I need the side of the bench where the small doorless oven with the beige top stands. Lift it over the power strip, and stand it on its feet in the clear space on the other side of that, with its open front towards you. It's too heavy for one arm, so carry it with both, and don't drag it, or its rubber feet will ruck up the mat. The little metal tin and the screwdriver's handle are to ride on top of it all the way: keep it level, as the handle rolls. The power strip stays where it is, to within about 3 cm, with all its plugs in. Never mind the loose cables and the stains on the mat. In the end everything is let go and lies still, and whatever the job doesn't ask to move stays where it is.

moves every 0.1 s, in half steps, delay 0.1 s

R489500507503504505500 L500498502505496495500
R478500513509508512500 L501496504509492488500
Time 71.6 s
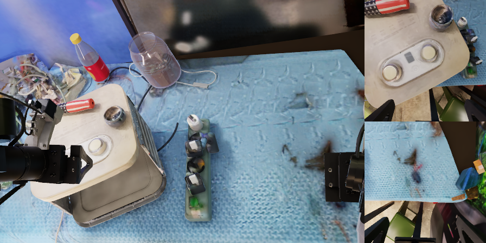C553 R529651313507590543598501482092 L396649339509589545598500481092

R454502523516516523500 L497496497517482476500
R429498531524518533500 L494490491525472466500
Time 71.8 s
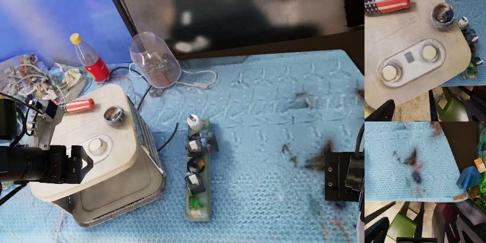C553 R528653314505590543598504479092 L395651339509589545599497484092

R398490540535522545500 L492484481535464455500
R384484547541526552500 L494480481541458447500
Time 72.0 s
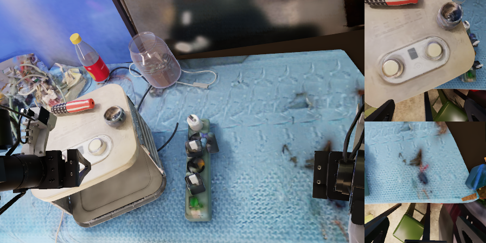C553 R521655316500588547596513476092 L393652337511585551599490494092

R365482556547530563500 L489484480546452440500
R357480564551534570500 L486486483549448435500
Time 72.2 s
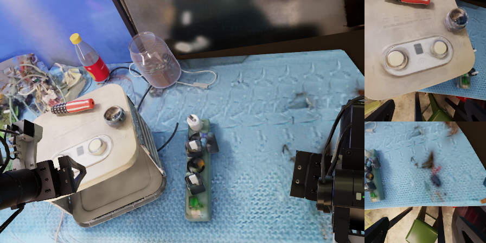C553 R510656318492584554593527473092 L390653333513579560597478507092

R345476569555536578500 L480488484552444431500
R341464574558538583500 L478486487553442428500
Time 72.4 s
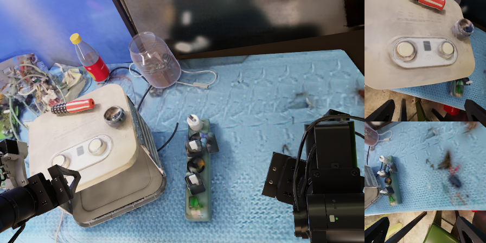C553 R497659321482577562585543471092 L387655330512570570590463521092

R337454575562540588500 L475488487557438427500
R339446574564542592500 L471488488557436427500
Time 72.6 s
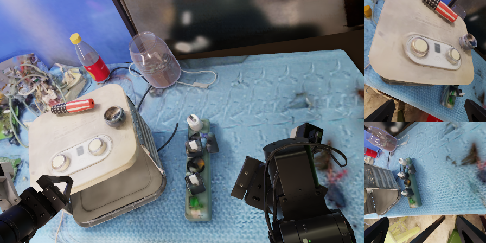C553 R482662324472566569575560473092 L384658327508560579577446533092

R344442569563542596500 L465492490558432429500
R349434566564542598500 L459492491558430431500
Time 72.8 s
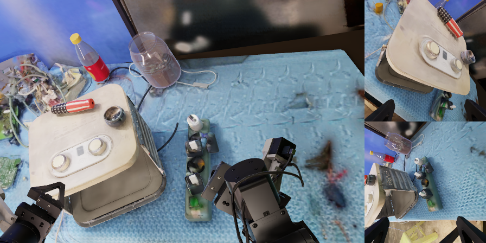C553 R468665326465554577562575475092 L381660324500549587559430540092

R359434563559542595500 L455496494557430436500
R366444558554538592500 L449498491556428440500
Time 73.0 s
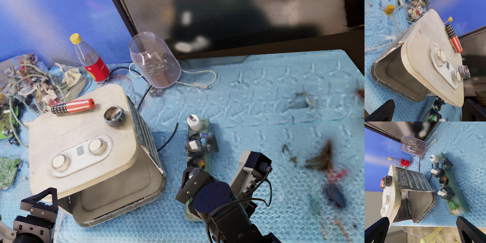C553 R454667329462540583546586480092 L379664323492540591539417540092

R380452548548534585500 L447494492554430449500
R392454539543532578500 L447494492551434453500
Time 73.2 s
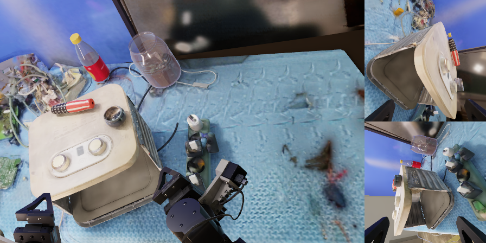C553 R441670332461528588532593485092 L376667322482533593521409536092

R408458536536526568500 L455488500545444463500
R417462533532522556500 L458484506542450468500
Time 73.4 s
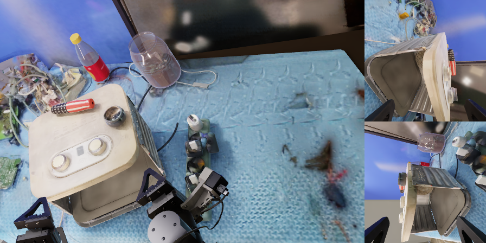C553 R432674334463519591521597489092 L374669322474528593507405530092

R435454538525516546500 L466478514534464480500
R445450537521512536500 L472474519530472487500
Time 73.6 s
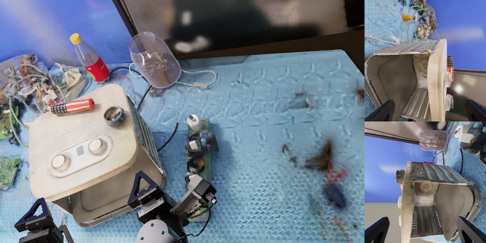C553 R426676337465513593514599492092 L374671324471526592498404526092

R466452532517508527500 L474470520523482495500
R476462528510504518500 L481474525516490498500
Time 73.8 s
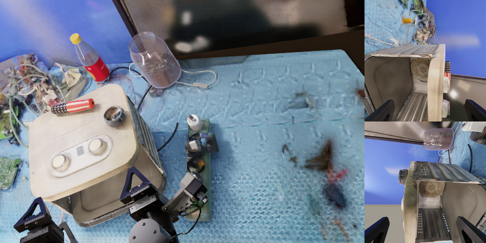C553 R423674340466508594508600495092 L373670325467522592495403522092

R485470522507502513500 L485482522510494500500
R490470521507504511500 L490486517506496501500
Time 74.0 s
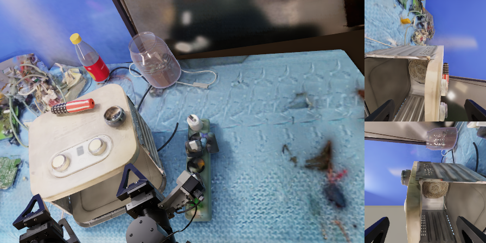C553 R422674341466506594507600496092 L372670327466523591494403522092

R491474514507502511500 L492484508509496502500
R493478512506502509500 L493484506509496502500
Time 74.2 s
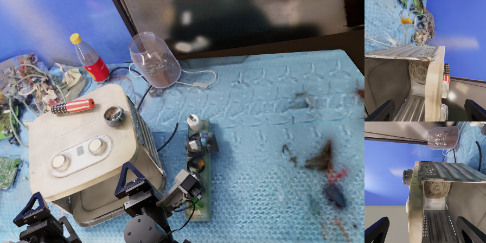C553 R421673341466506594506600496092 L372671328466523591493403523092

R494480510506502509500 L493482504509496502500
R494478510506502509500 L493484504509496502500
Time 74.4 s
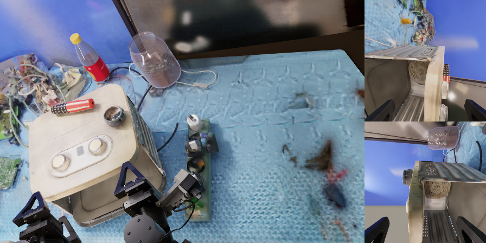C553 R421673341466506594506600496092 L372670328466523591493403522092

R494478510504502509500 L492484502509496502500
R494480510504502507500 L493486504509496502500
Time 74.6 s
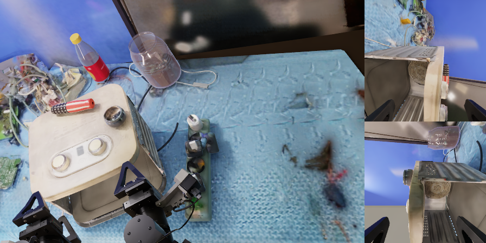C553 R421673341466505594506600496092 L372670328466523591493403522092

R494480510504502507500 L493486504507496503500
R494480510506502507500 L495486503507496503500
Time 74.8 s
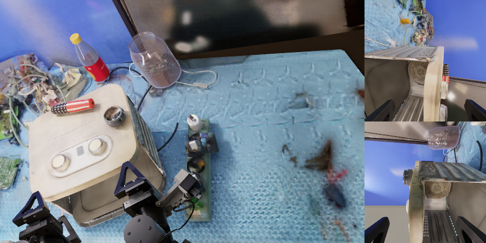C553 R421673341466505594506600496092 L372670328466523591493403522092

R494480510504502507500 L492484502507496503500
R494480510504502507500 L492484502509496502500
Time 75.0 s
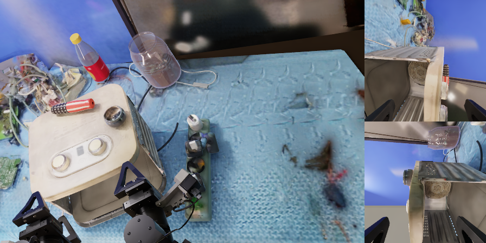C553 R421673341466505594506600496092 L371670328465523591493403522092

R494480510504502507500 L495484503509498502500
R494480510506502507500 L497484503507498503500
R494480510506502507500 L497486503507498503500
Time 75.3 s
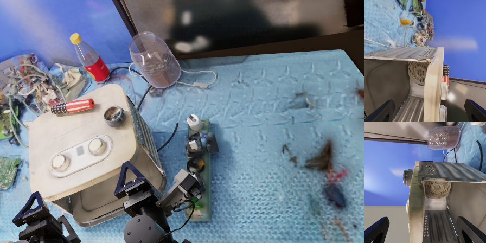C553 R421673342466505594505600497092 L371670328465523591493403522092

R496482509503502505500 L497486503507498503500
R497486507503502505500 L495486503507498503500
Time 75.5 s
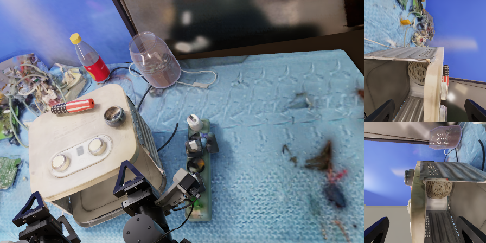C553 R421672342466504594505600497092 L371670328465523591493403522092

R497486507503502505500 L494486501507498503500
R499488506 L495486503507498503500
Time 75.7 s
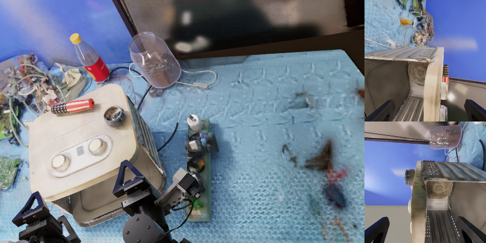C553 R421672342466504594504600497092 L371670328465523591493403522092

R499488506503502505500 L497486503507498503500
R499488506 L497486503507498503500
R499488506 L497486503507498503500
R499488506 L495486503507498503500
R499488506 L494486501507498503500
R499488506 L497488503507498503500
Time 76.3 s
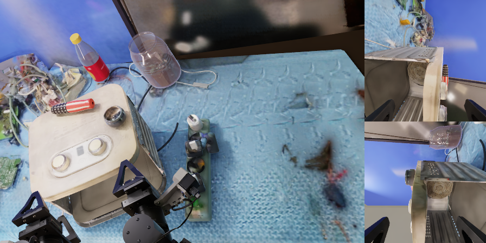C553 R421672342466504594504600497092 L371670328465522591494402521092

R499490504 L497490503507498503500
R501494504 L497490503507498503500
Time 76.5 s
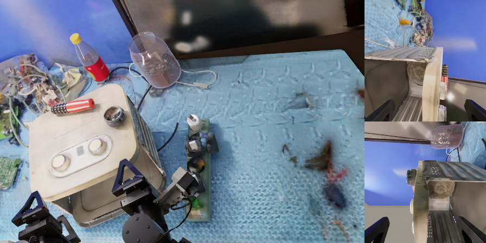C553 R420671342466502594502600498092 L371670328465522591494402521092

L496488501504498501500
L496488501
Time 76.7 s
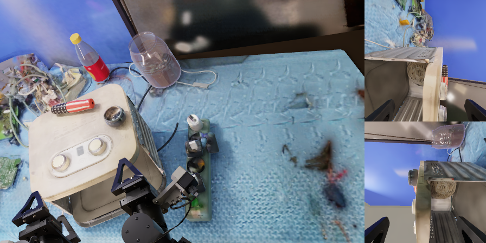C553 R420671342466502594502600499092 L371670328465522591494402521092

L496488501
L498488500
L498488500
L498488500
L498488500
L498488500
L498488500
R502504508497504497500 L486468511513492505500
R504508516497508495500 L476450520525484509500
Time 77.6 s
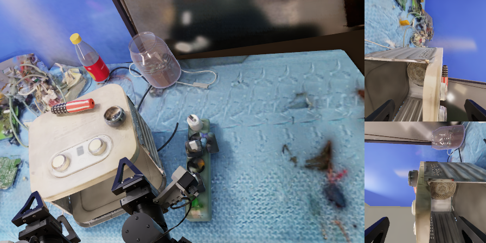C553 R421670343467502594502600499092 L371669328465521591494402520092

R499512529497516495500 L470448531531478509500
R495522540494524491500 L472454539535476510500
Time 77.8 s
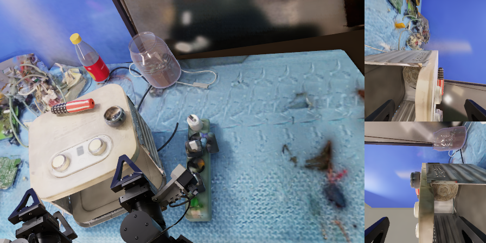C553 R420669345470500595500600500092 L369666331460515591496401514092

R489526552493528489500 L477468542533476509500
R489526558491532490500 L478472540534476506500
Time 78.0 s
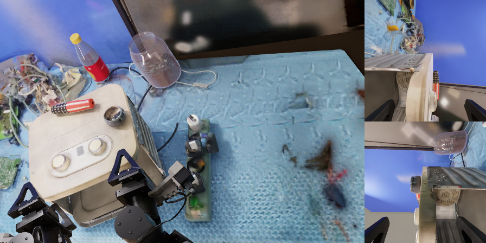C553 R419669349477500597500600500092 L368667335457510590497401510092

R488524556493530489491 L481476535532476505491
R490526554493528489491 L483480533530478505491
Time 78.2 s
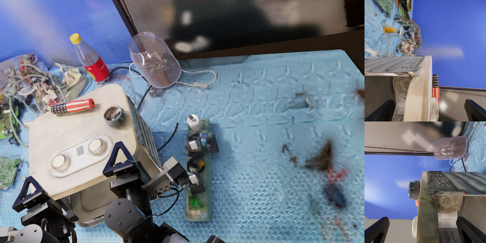C553 R417669355484500599500600500088 L367668339453506588498400506089

R491522539494518491490 L490490527519486504490
R488516527494508493494 L497502521509494502495
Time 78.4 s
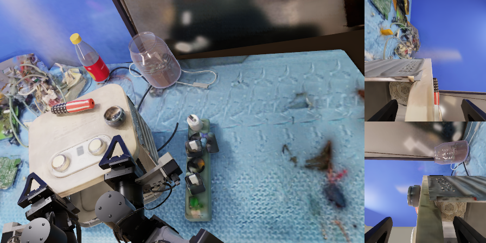C553 R415669359490499599499600501081 L366670342449504586499400504082

R493514514494502493460 L500494508509498502460
R495514505494500491460 L504492501506500501460
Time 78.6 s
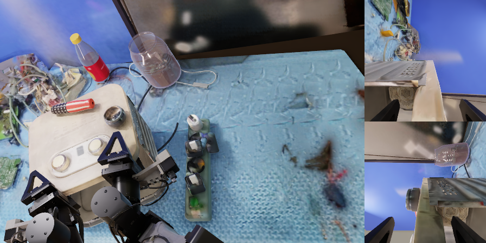C553 R415668360491499600498600501060 L366670344449503586499400503062

R498522500493500489460 L504494499504500501460
R500516500494500493460 L504500499502500501460
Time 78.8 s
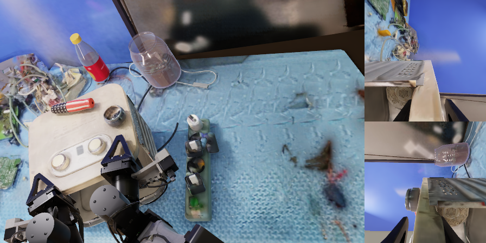C553 R414670360491501600500600499030 L366670344449503586499400503032

R500508500497500495469 L504494499504500501469
R500506500497500497472 L503490497504500501474
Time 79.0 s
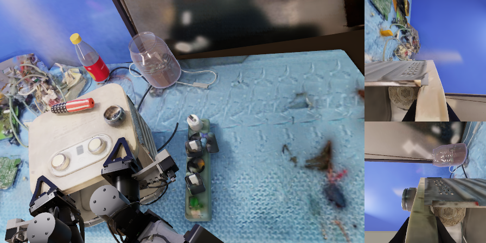C553 R414670360491501600501600499028 L366670344449503586499400503028

R500506500497500497472 L503490497504500501474
R500506500497500497472 L504490499504500501474
R500506500 L504490499
R500506500 L504490499
R500506500 L504490499
R500504500 L503490497
R500504500 L503490497
R500506500 L503490497
R500506500 L503490497
R500504500 L503490497
R500506500 L503490497
R500506500 L504490499
R500506500 L504490499
R500504500 L503490497
R500506500 L503490497
R505434495519500518490 L503432493528500506490
R510364491538500540490 L502376489549500509490
R526292478555498561490 L502310473573498514490
R541222464574498579490 L504242454597498519490
R541208464571498578490 L504226454595498519490
R541192464569498574490 L506210454590498518490
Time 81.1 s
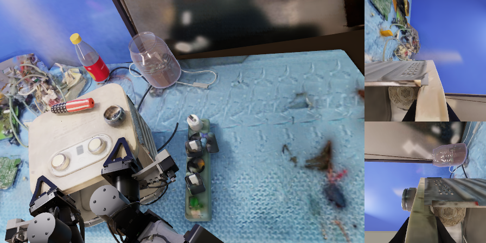C553 R414670360491500600500600500028 L366670344448503586499400503028

R543170463566498573490 L506188454590498518490
R546152461564498571490 L507170451588500517490
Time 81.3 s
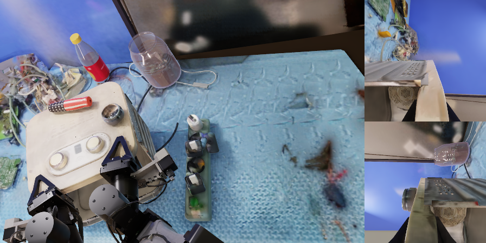C553 R413666361491498600497600501029 L365666344447502585500400503028

R555146454560500566490 L511162448588500517490
R562144449558502563490 L513164442585502513490
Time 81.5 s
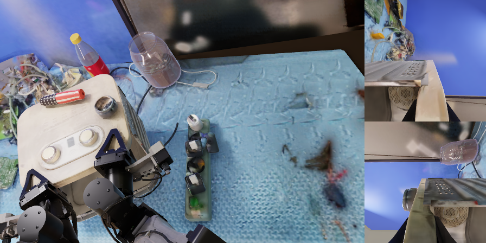C553 R413658362491496599495600503029 L365658345446500584501400501028

R577154441555504559490 L520176438584502509490
R591164434554506557490 L530188434581504506490
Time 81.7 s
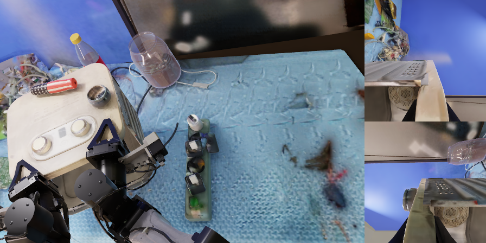C553 R413650363491495599494600504029 L365649345446499584502400500028

R614180426552510556490 L545206430580506500490
R628192421551512554490 L553218428579508494490
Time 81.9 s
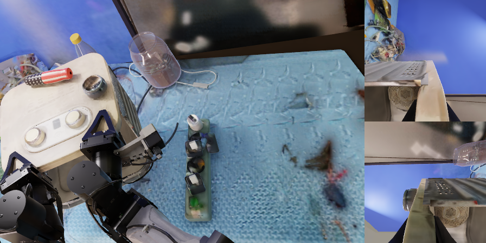C553 R417643362493495600494600504029 L368642346447499585503400500028

R646208413552514558490 L563234428582510481490
R660224410553518562490 L570250428583514470490
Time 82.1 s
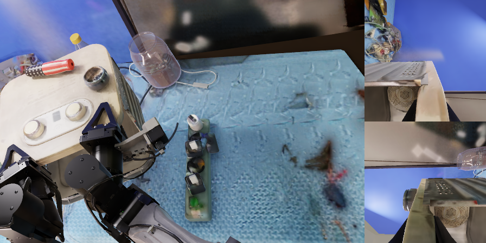C553 R422635360495495600494600505029 L372635345448497585502400498028

R677254406552520564490 L581278434583520460490
R689284401553522568490 L589306440581526450490
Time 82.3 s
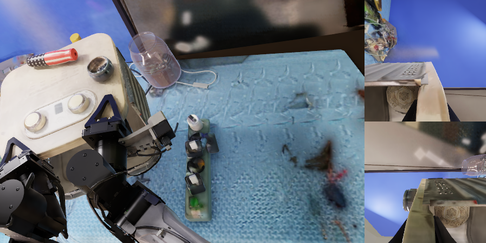C553 R430629358499493600495600507029 L380629344450495586501400495028

R695312403550524564490 L599334450572530446490
R694328406549524561490 L606348459566532440490
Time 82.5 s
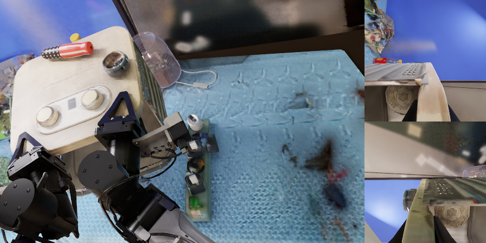C553 R440628354506494600495600506029 L390629344455496589500400496028

R694332406550522556490 L611350464561534437490
R692336406551522554490 L616350469559538435490
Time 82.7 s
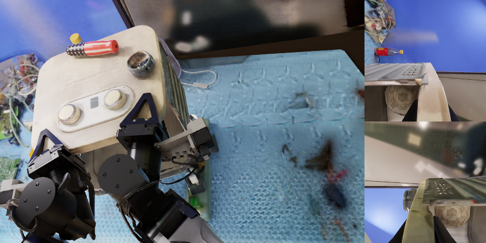C553 R452628351513495599497600505029 L401629344460497592498400496028

R689338405555522551490 L623352472556538432490
R686342406556522547490 L626354475552540431490
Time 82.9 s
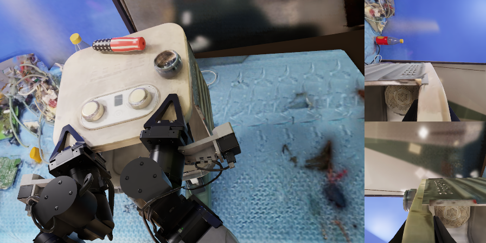C553 R464628348520495598497600505029 L412629345467497594498400496028

R683342404557520544490 L626352477549540427490
R677342404561520541490 L626352477544540426490
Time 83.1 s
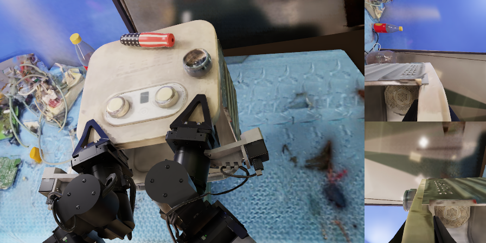C553 R476628345527496596498600505029 L424629345475497597497400496028

R667342404564518538490 L622352478544540424490
R658342404567516534490 L616352477542538423490
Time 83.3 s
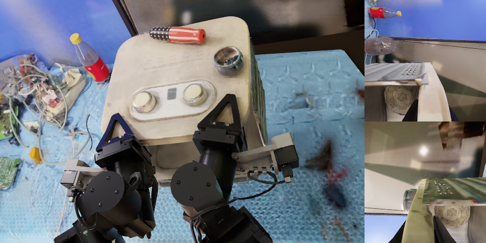C553 R488628342534495594499600505029 L437629346482497598496400496028

R646346403573514530490 L606356478541536421490
R637350401579512529490 L599360477543536418490
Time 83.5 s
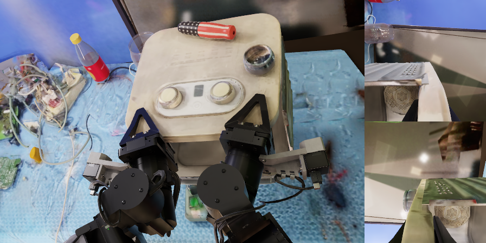C553 R499628339539495592500600505029 L447630346488497599495400496028

R622360398584512526490 L589372475542536416490
R611364396589512522490 L581376477542534414490
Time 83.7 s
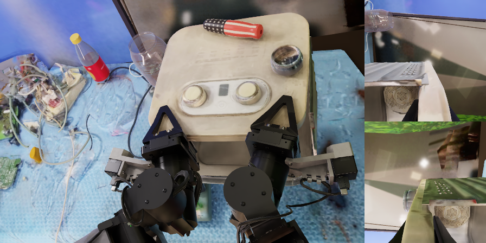C553 R508631337543495590501600505029 L457633346494496600494400496028

R595368398593510520490 L566384476539530413490
R584368401596510515490 L554386477539528411490
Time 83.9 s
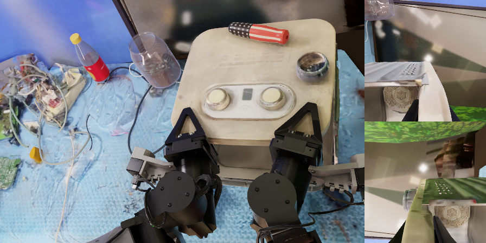C553 R516636335547495588501600505029 L465638347499496600494400496028

R564370405597508512490 L534392478537524411490
R549372409599506510490 L517396478537520409490
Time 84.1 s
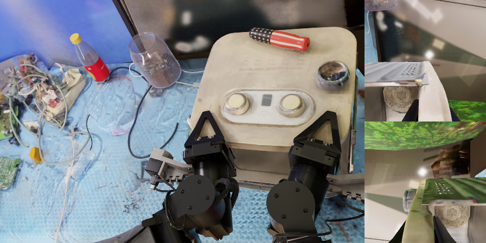C553 R521641333551495586501600505029 L471643347503496600494400496028

R532378415599502510490 L497404478534516408490
R520380419597500510490 L487408478532512408490
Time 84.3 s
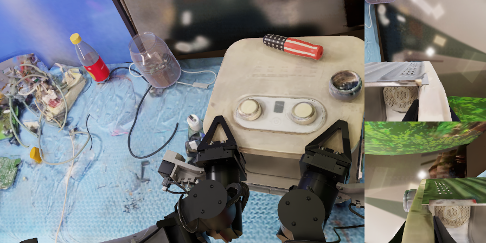C553 R524647332552495585501600505029 L474649347505496600494400496028

R515380425597500510490 L481410482530510409490
R513382431597500510490 L480414486530508409490
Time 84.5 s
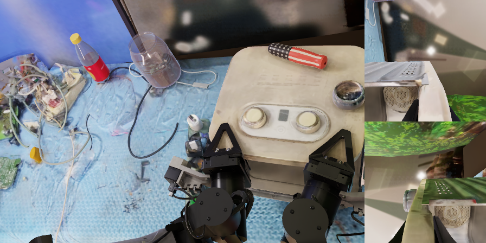C553 R524653331553495585501600505029 L475654346506496600494400496028

R510382438595498511490 L479412488529508411490
R509384442594498509490 L481414488529508411490
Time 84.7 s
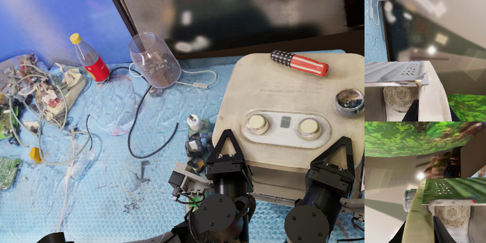C553 R524657331553495585501600505029 L475659346507496600493400496028

R510380444592498509490 L481408490527508414490
R510374446591500510490 L484400491527508414490
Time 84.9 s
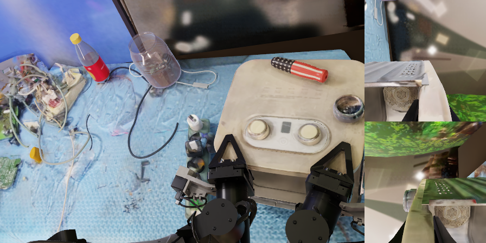C553 R524661331553495585501600505029 L475663346507496600494400496028

R507418461563500508490 L495436495518506443490
R507462478536502506490 L505472497507506470490
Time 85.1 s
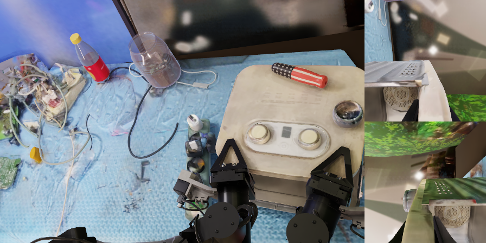C553 R524666331553497585500600504029 L475667346507497600495400497028

R506500482513502501490 L508504498498508492490
R504536489489500496490 L510538500490506517490
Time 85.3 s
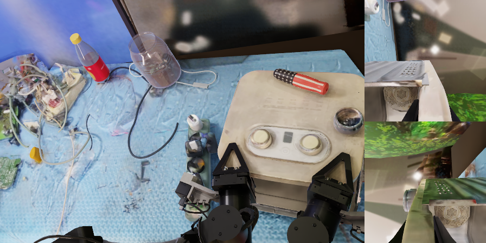C553 R525669330553498585498600504028 L475669345507498600496400498028

R504532491489500496490 L510538500489506515490
R504530491489500496490 L510536500491508514490
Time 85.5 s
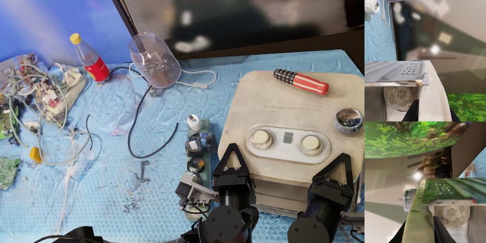C553 R525669330553498585498600504028 L475669345507498600496400498028

R504530491489500496490 L509534502491506512490
R504530491489500496490 L509534502491506512490
R504530491489500496490 L510534500491506514490
R504530491489500496490 L508534500491506514490
R504530491489500496490 L509534502491506514490
R504530491489500496490 L509534502491506514490
R504530491489500496490 L509534502491506514490
R504530491489500496490 L509534502491506514490
R504530491489500496490 L509534502491506514490
R504530491489500496490 L510532500491508512490
R504530491489500496490 L510532500491508512490
R499524496485496495522 L506512499493504512524
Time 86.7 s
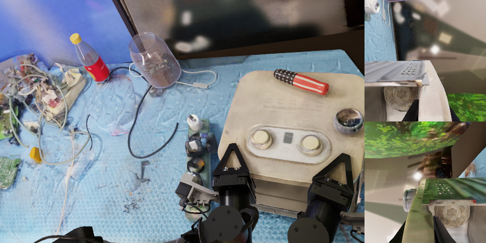C553 R525669330553498585498600504028 L475669345507498600496400498028

R494516501478494495522 L501494496495500513524
R496516499480494494540 L503492495496500511540
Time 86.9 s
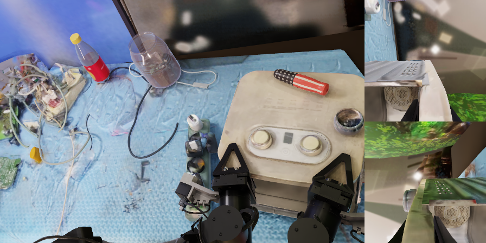C553 R525669330553499584498600502049 L475671345508500600498400500050

R491510498485492495524 L501484496499502506524
R486528493479486497532 L500480492501504504533
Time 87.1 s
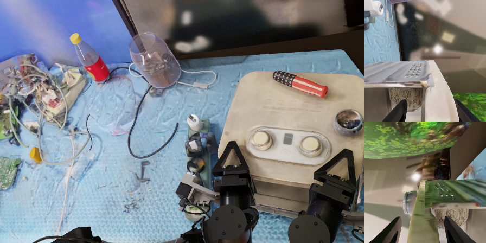C553 R525669330554500584498600501071 L475671345508500600499400500071

R479538488474482496521 L499480486501506504522
R468544468467472499510 L495484470501512504510
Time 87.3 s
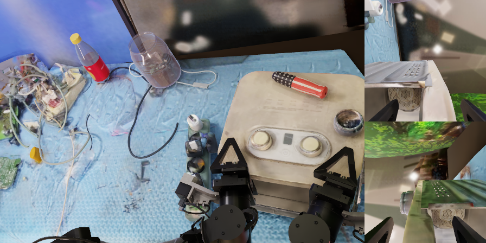C553 R525670329552503585498600497090 L475670345508500600498400500092

R458556452462464503500 L490492457499518506500
R457554428459458508500 L480498441500522508500
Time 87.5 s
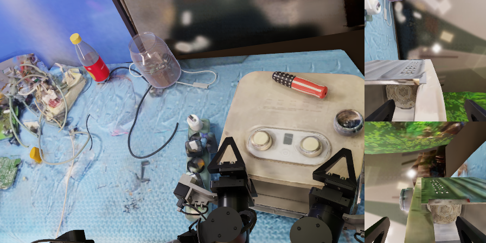C553 R523669326547506588499600494091 L474669342511500599498400500092

R455560412458456512500 L474496434499524506500
R460554415463464511500 L472496433499520506500
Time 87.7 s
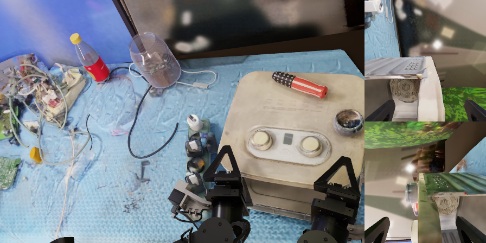C553 R522667320540508591497600492091 L472669337517500599499400501092

R464542422473474508500 L471496435501516506500
R467528446482480504500 L480500447500510508500
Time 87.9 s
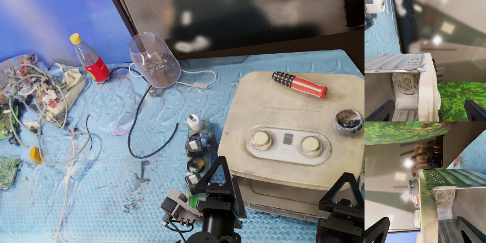C553 R521666313535511593496599490091 L470668332522500598497400500092

R470516460490486502500 L484504458500506508500
R477514479492488502500 L491502478500500508500
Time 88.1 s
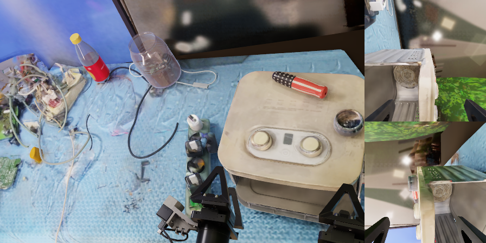C553 R520667310534512593496599489091 L470668328526500596497400500092

R481512488494490501500 L488506491500496510500
R486512493494492501500 L485508497500494510500
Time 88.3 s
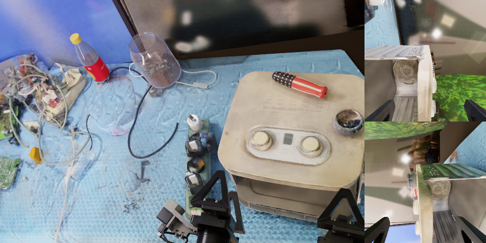C553 R519667309532513594495599488091 L470667326527499596496400500092

R486508493496492501500 L485508499500494510500
R487504495498492500500 L485508499500494510500
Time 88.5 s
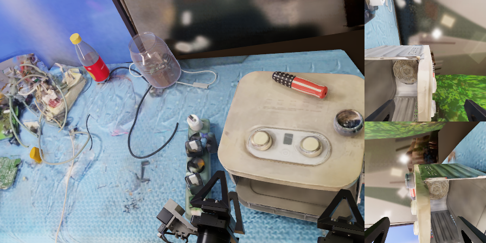C553 R519668309532514594495599486091 L470668326527499596496400500092

R487502495500492500500 L485508499500494510500
R487500495500494500500 L485508499500494510500
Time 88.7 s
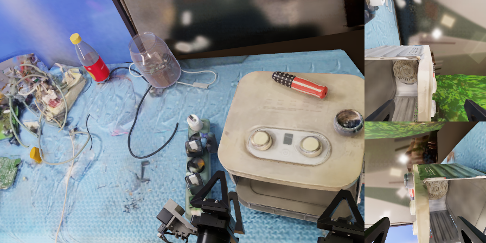C553 R519668309532515594495599486091 L470668326527499596496400500092

R487500495500494500500 L485508499500494510500
R487502495500492500500 L485508499500494510500
R490500494 L487506499500496510500
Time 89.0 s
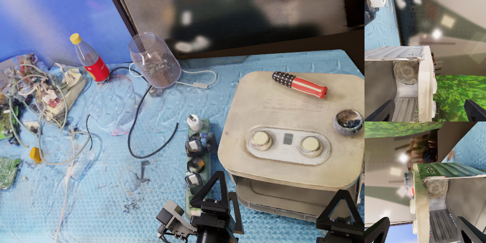C553 R518668309531515594495599486091 L469668327526500597497400500092

R490500494 L491502498500498508500
R488502494500494500500 L496500499502500508500
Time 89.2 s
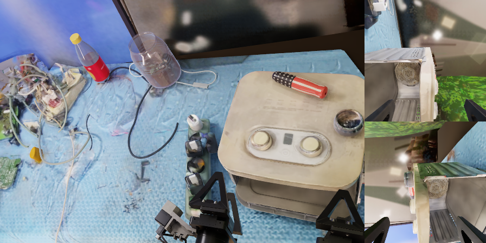C553 R518668309531515594495599486091 L468668326525500597498400501092

R488502494500494500500 L498500499501500506500
R490502494 L500502500501500506500
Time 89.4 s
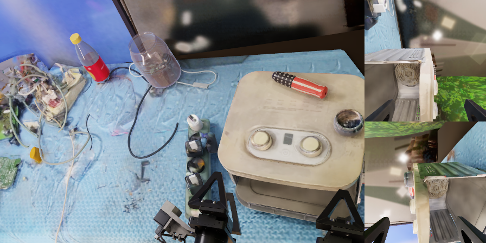C553 R518668309531515594495599486091 L468668326525500597499400500092

R490500494
R490502494
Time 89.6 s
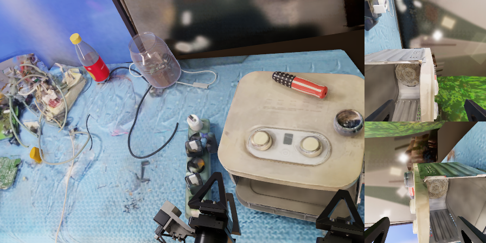C553 R518668309531515594495599486091 L468668326525500597499400500092

R490502494500494500500
R490502494
R490502494
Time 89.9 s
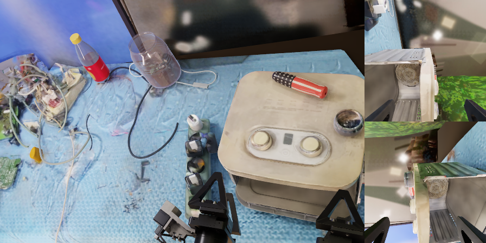C553 R518668309531515594495599486091 L468668326525500597500400500092

R488502494500494500500
R490502494
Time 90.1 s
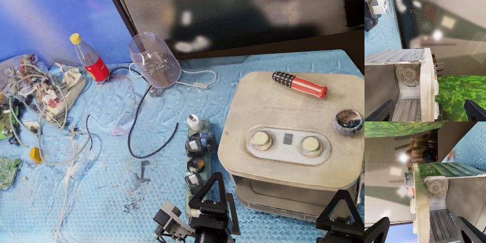C553 R518668309531515594495599486091 L468668326525500597501400500092

R490502494
R490502494
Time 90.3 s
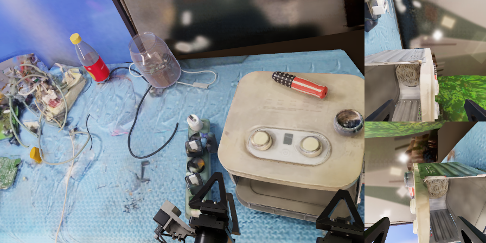C553 R518668309531515594495599486091 L468668326525500597501400500092

R490502494
R490502494
R490502494
R490502494
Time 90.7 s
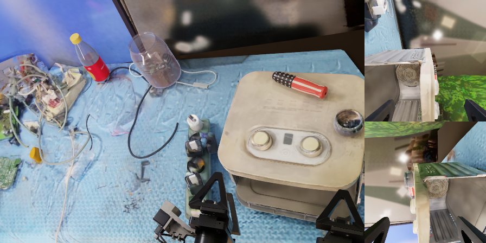C553 R518668309531514594495599486091 L468668326525500597501400500092

R491502496
R493504497
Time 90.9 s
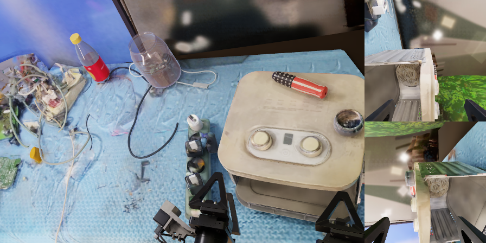C553 R518668308530514594496599487091 L468668326525500597501400500092

done
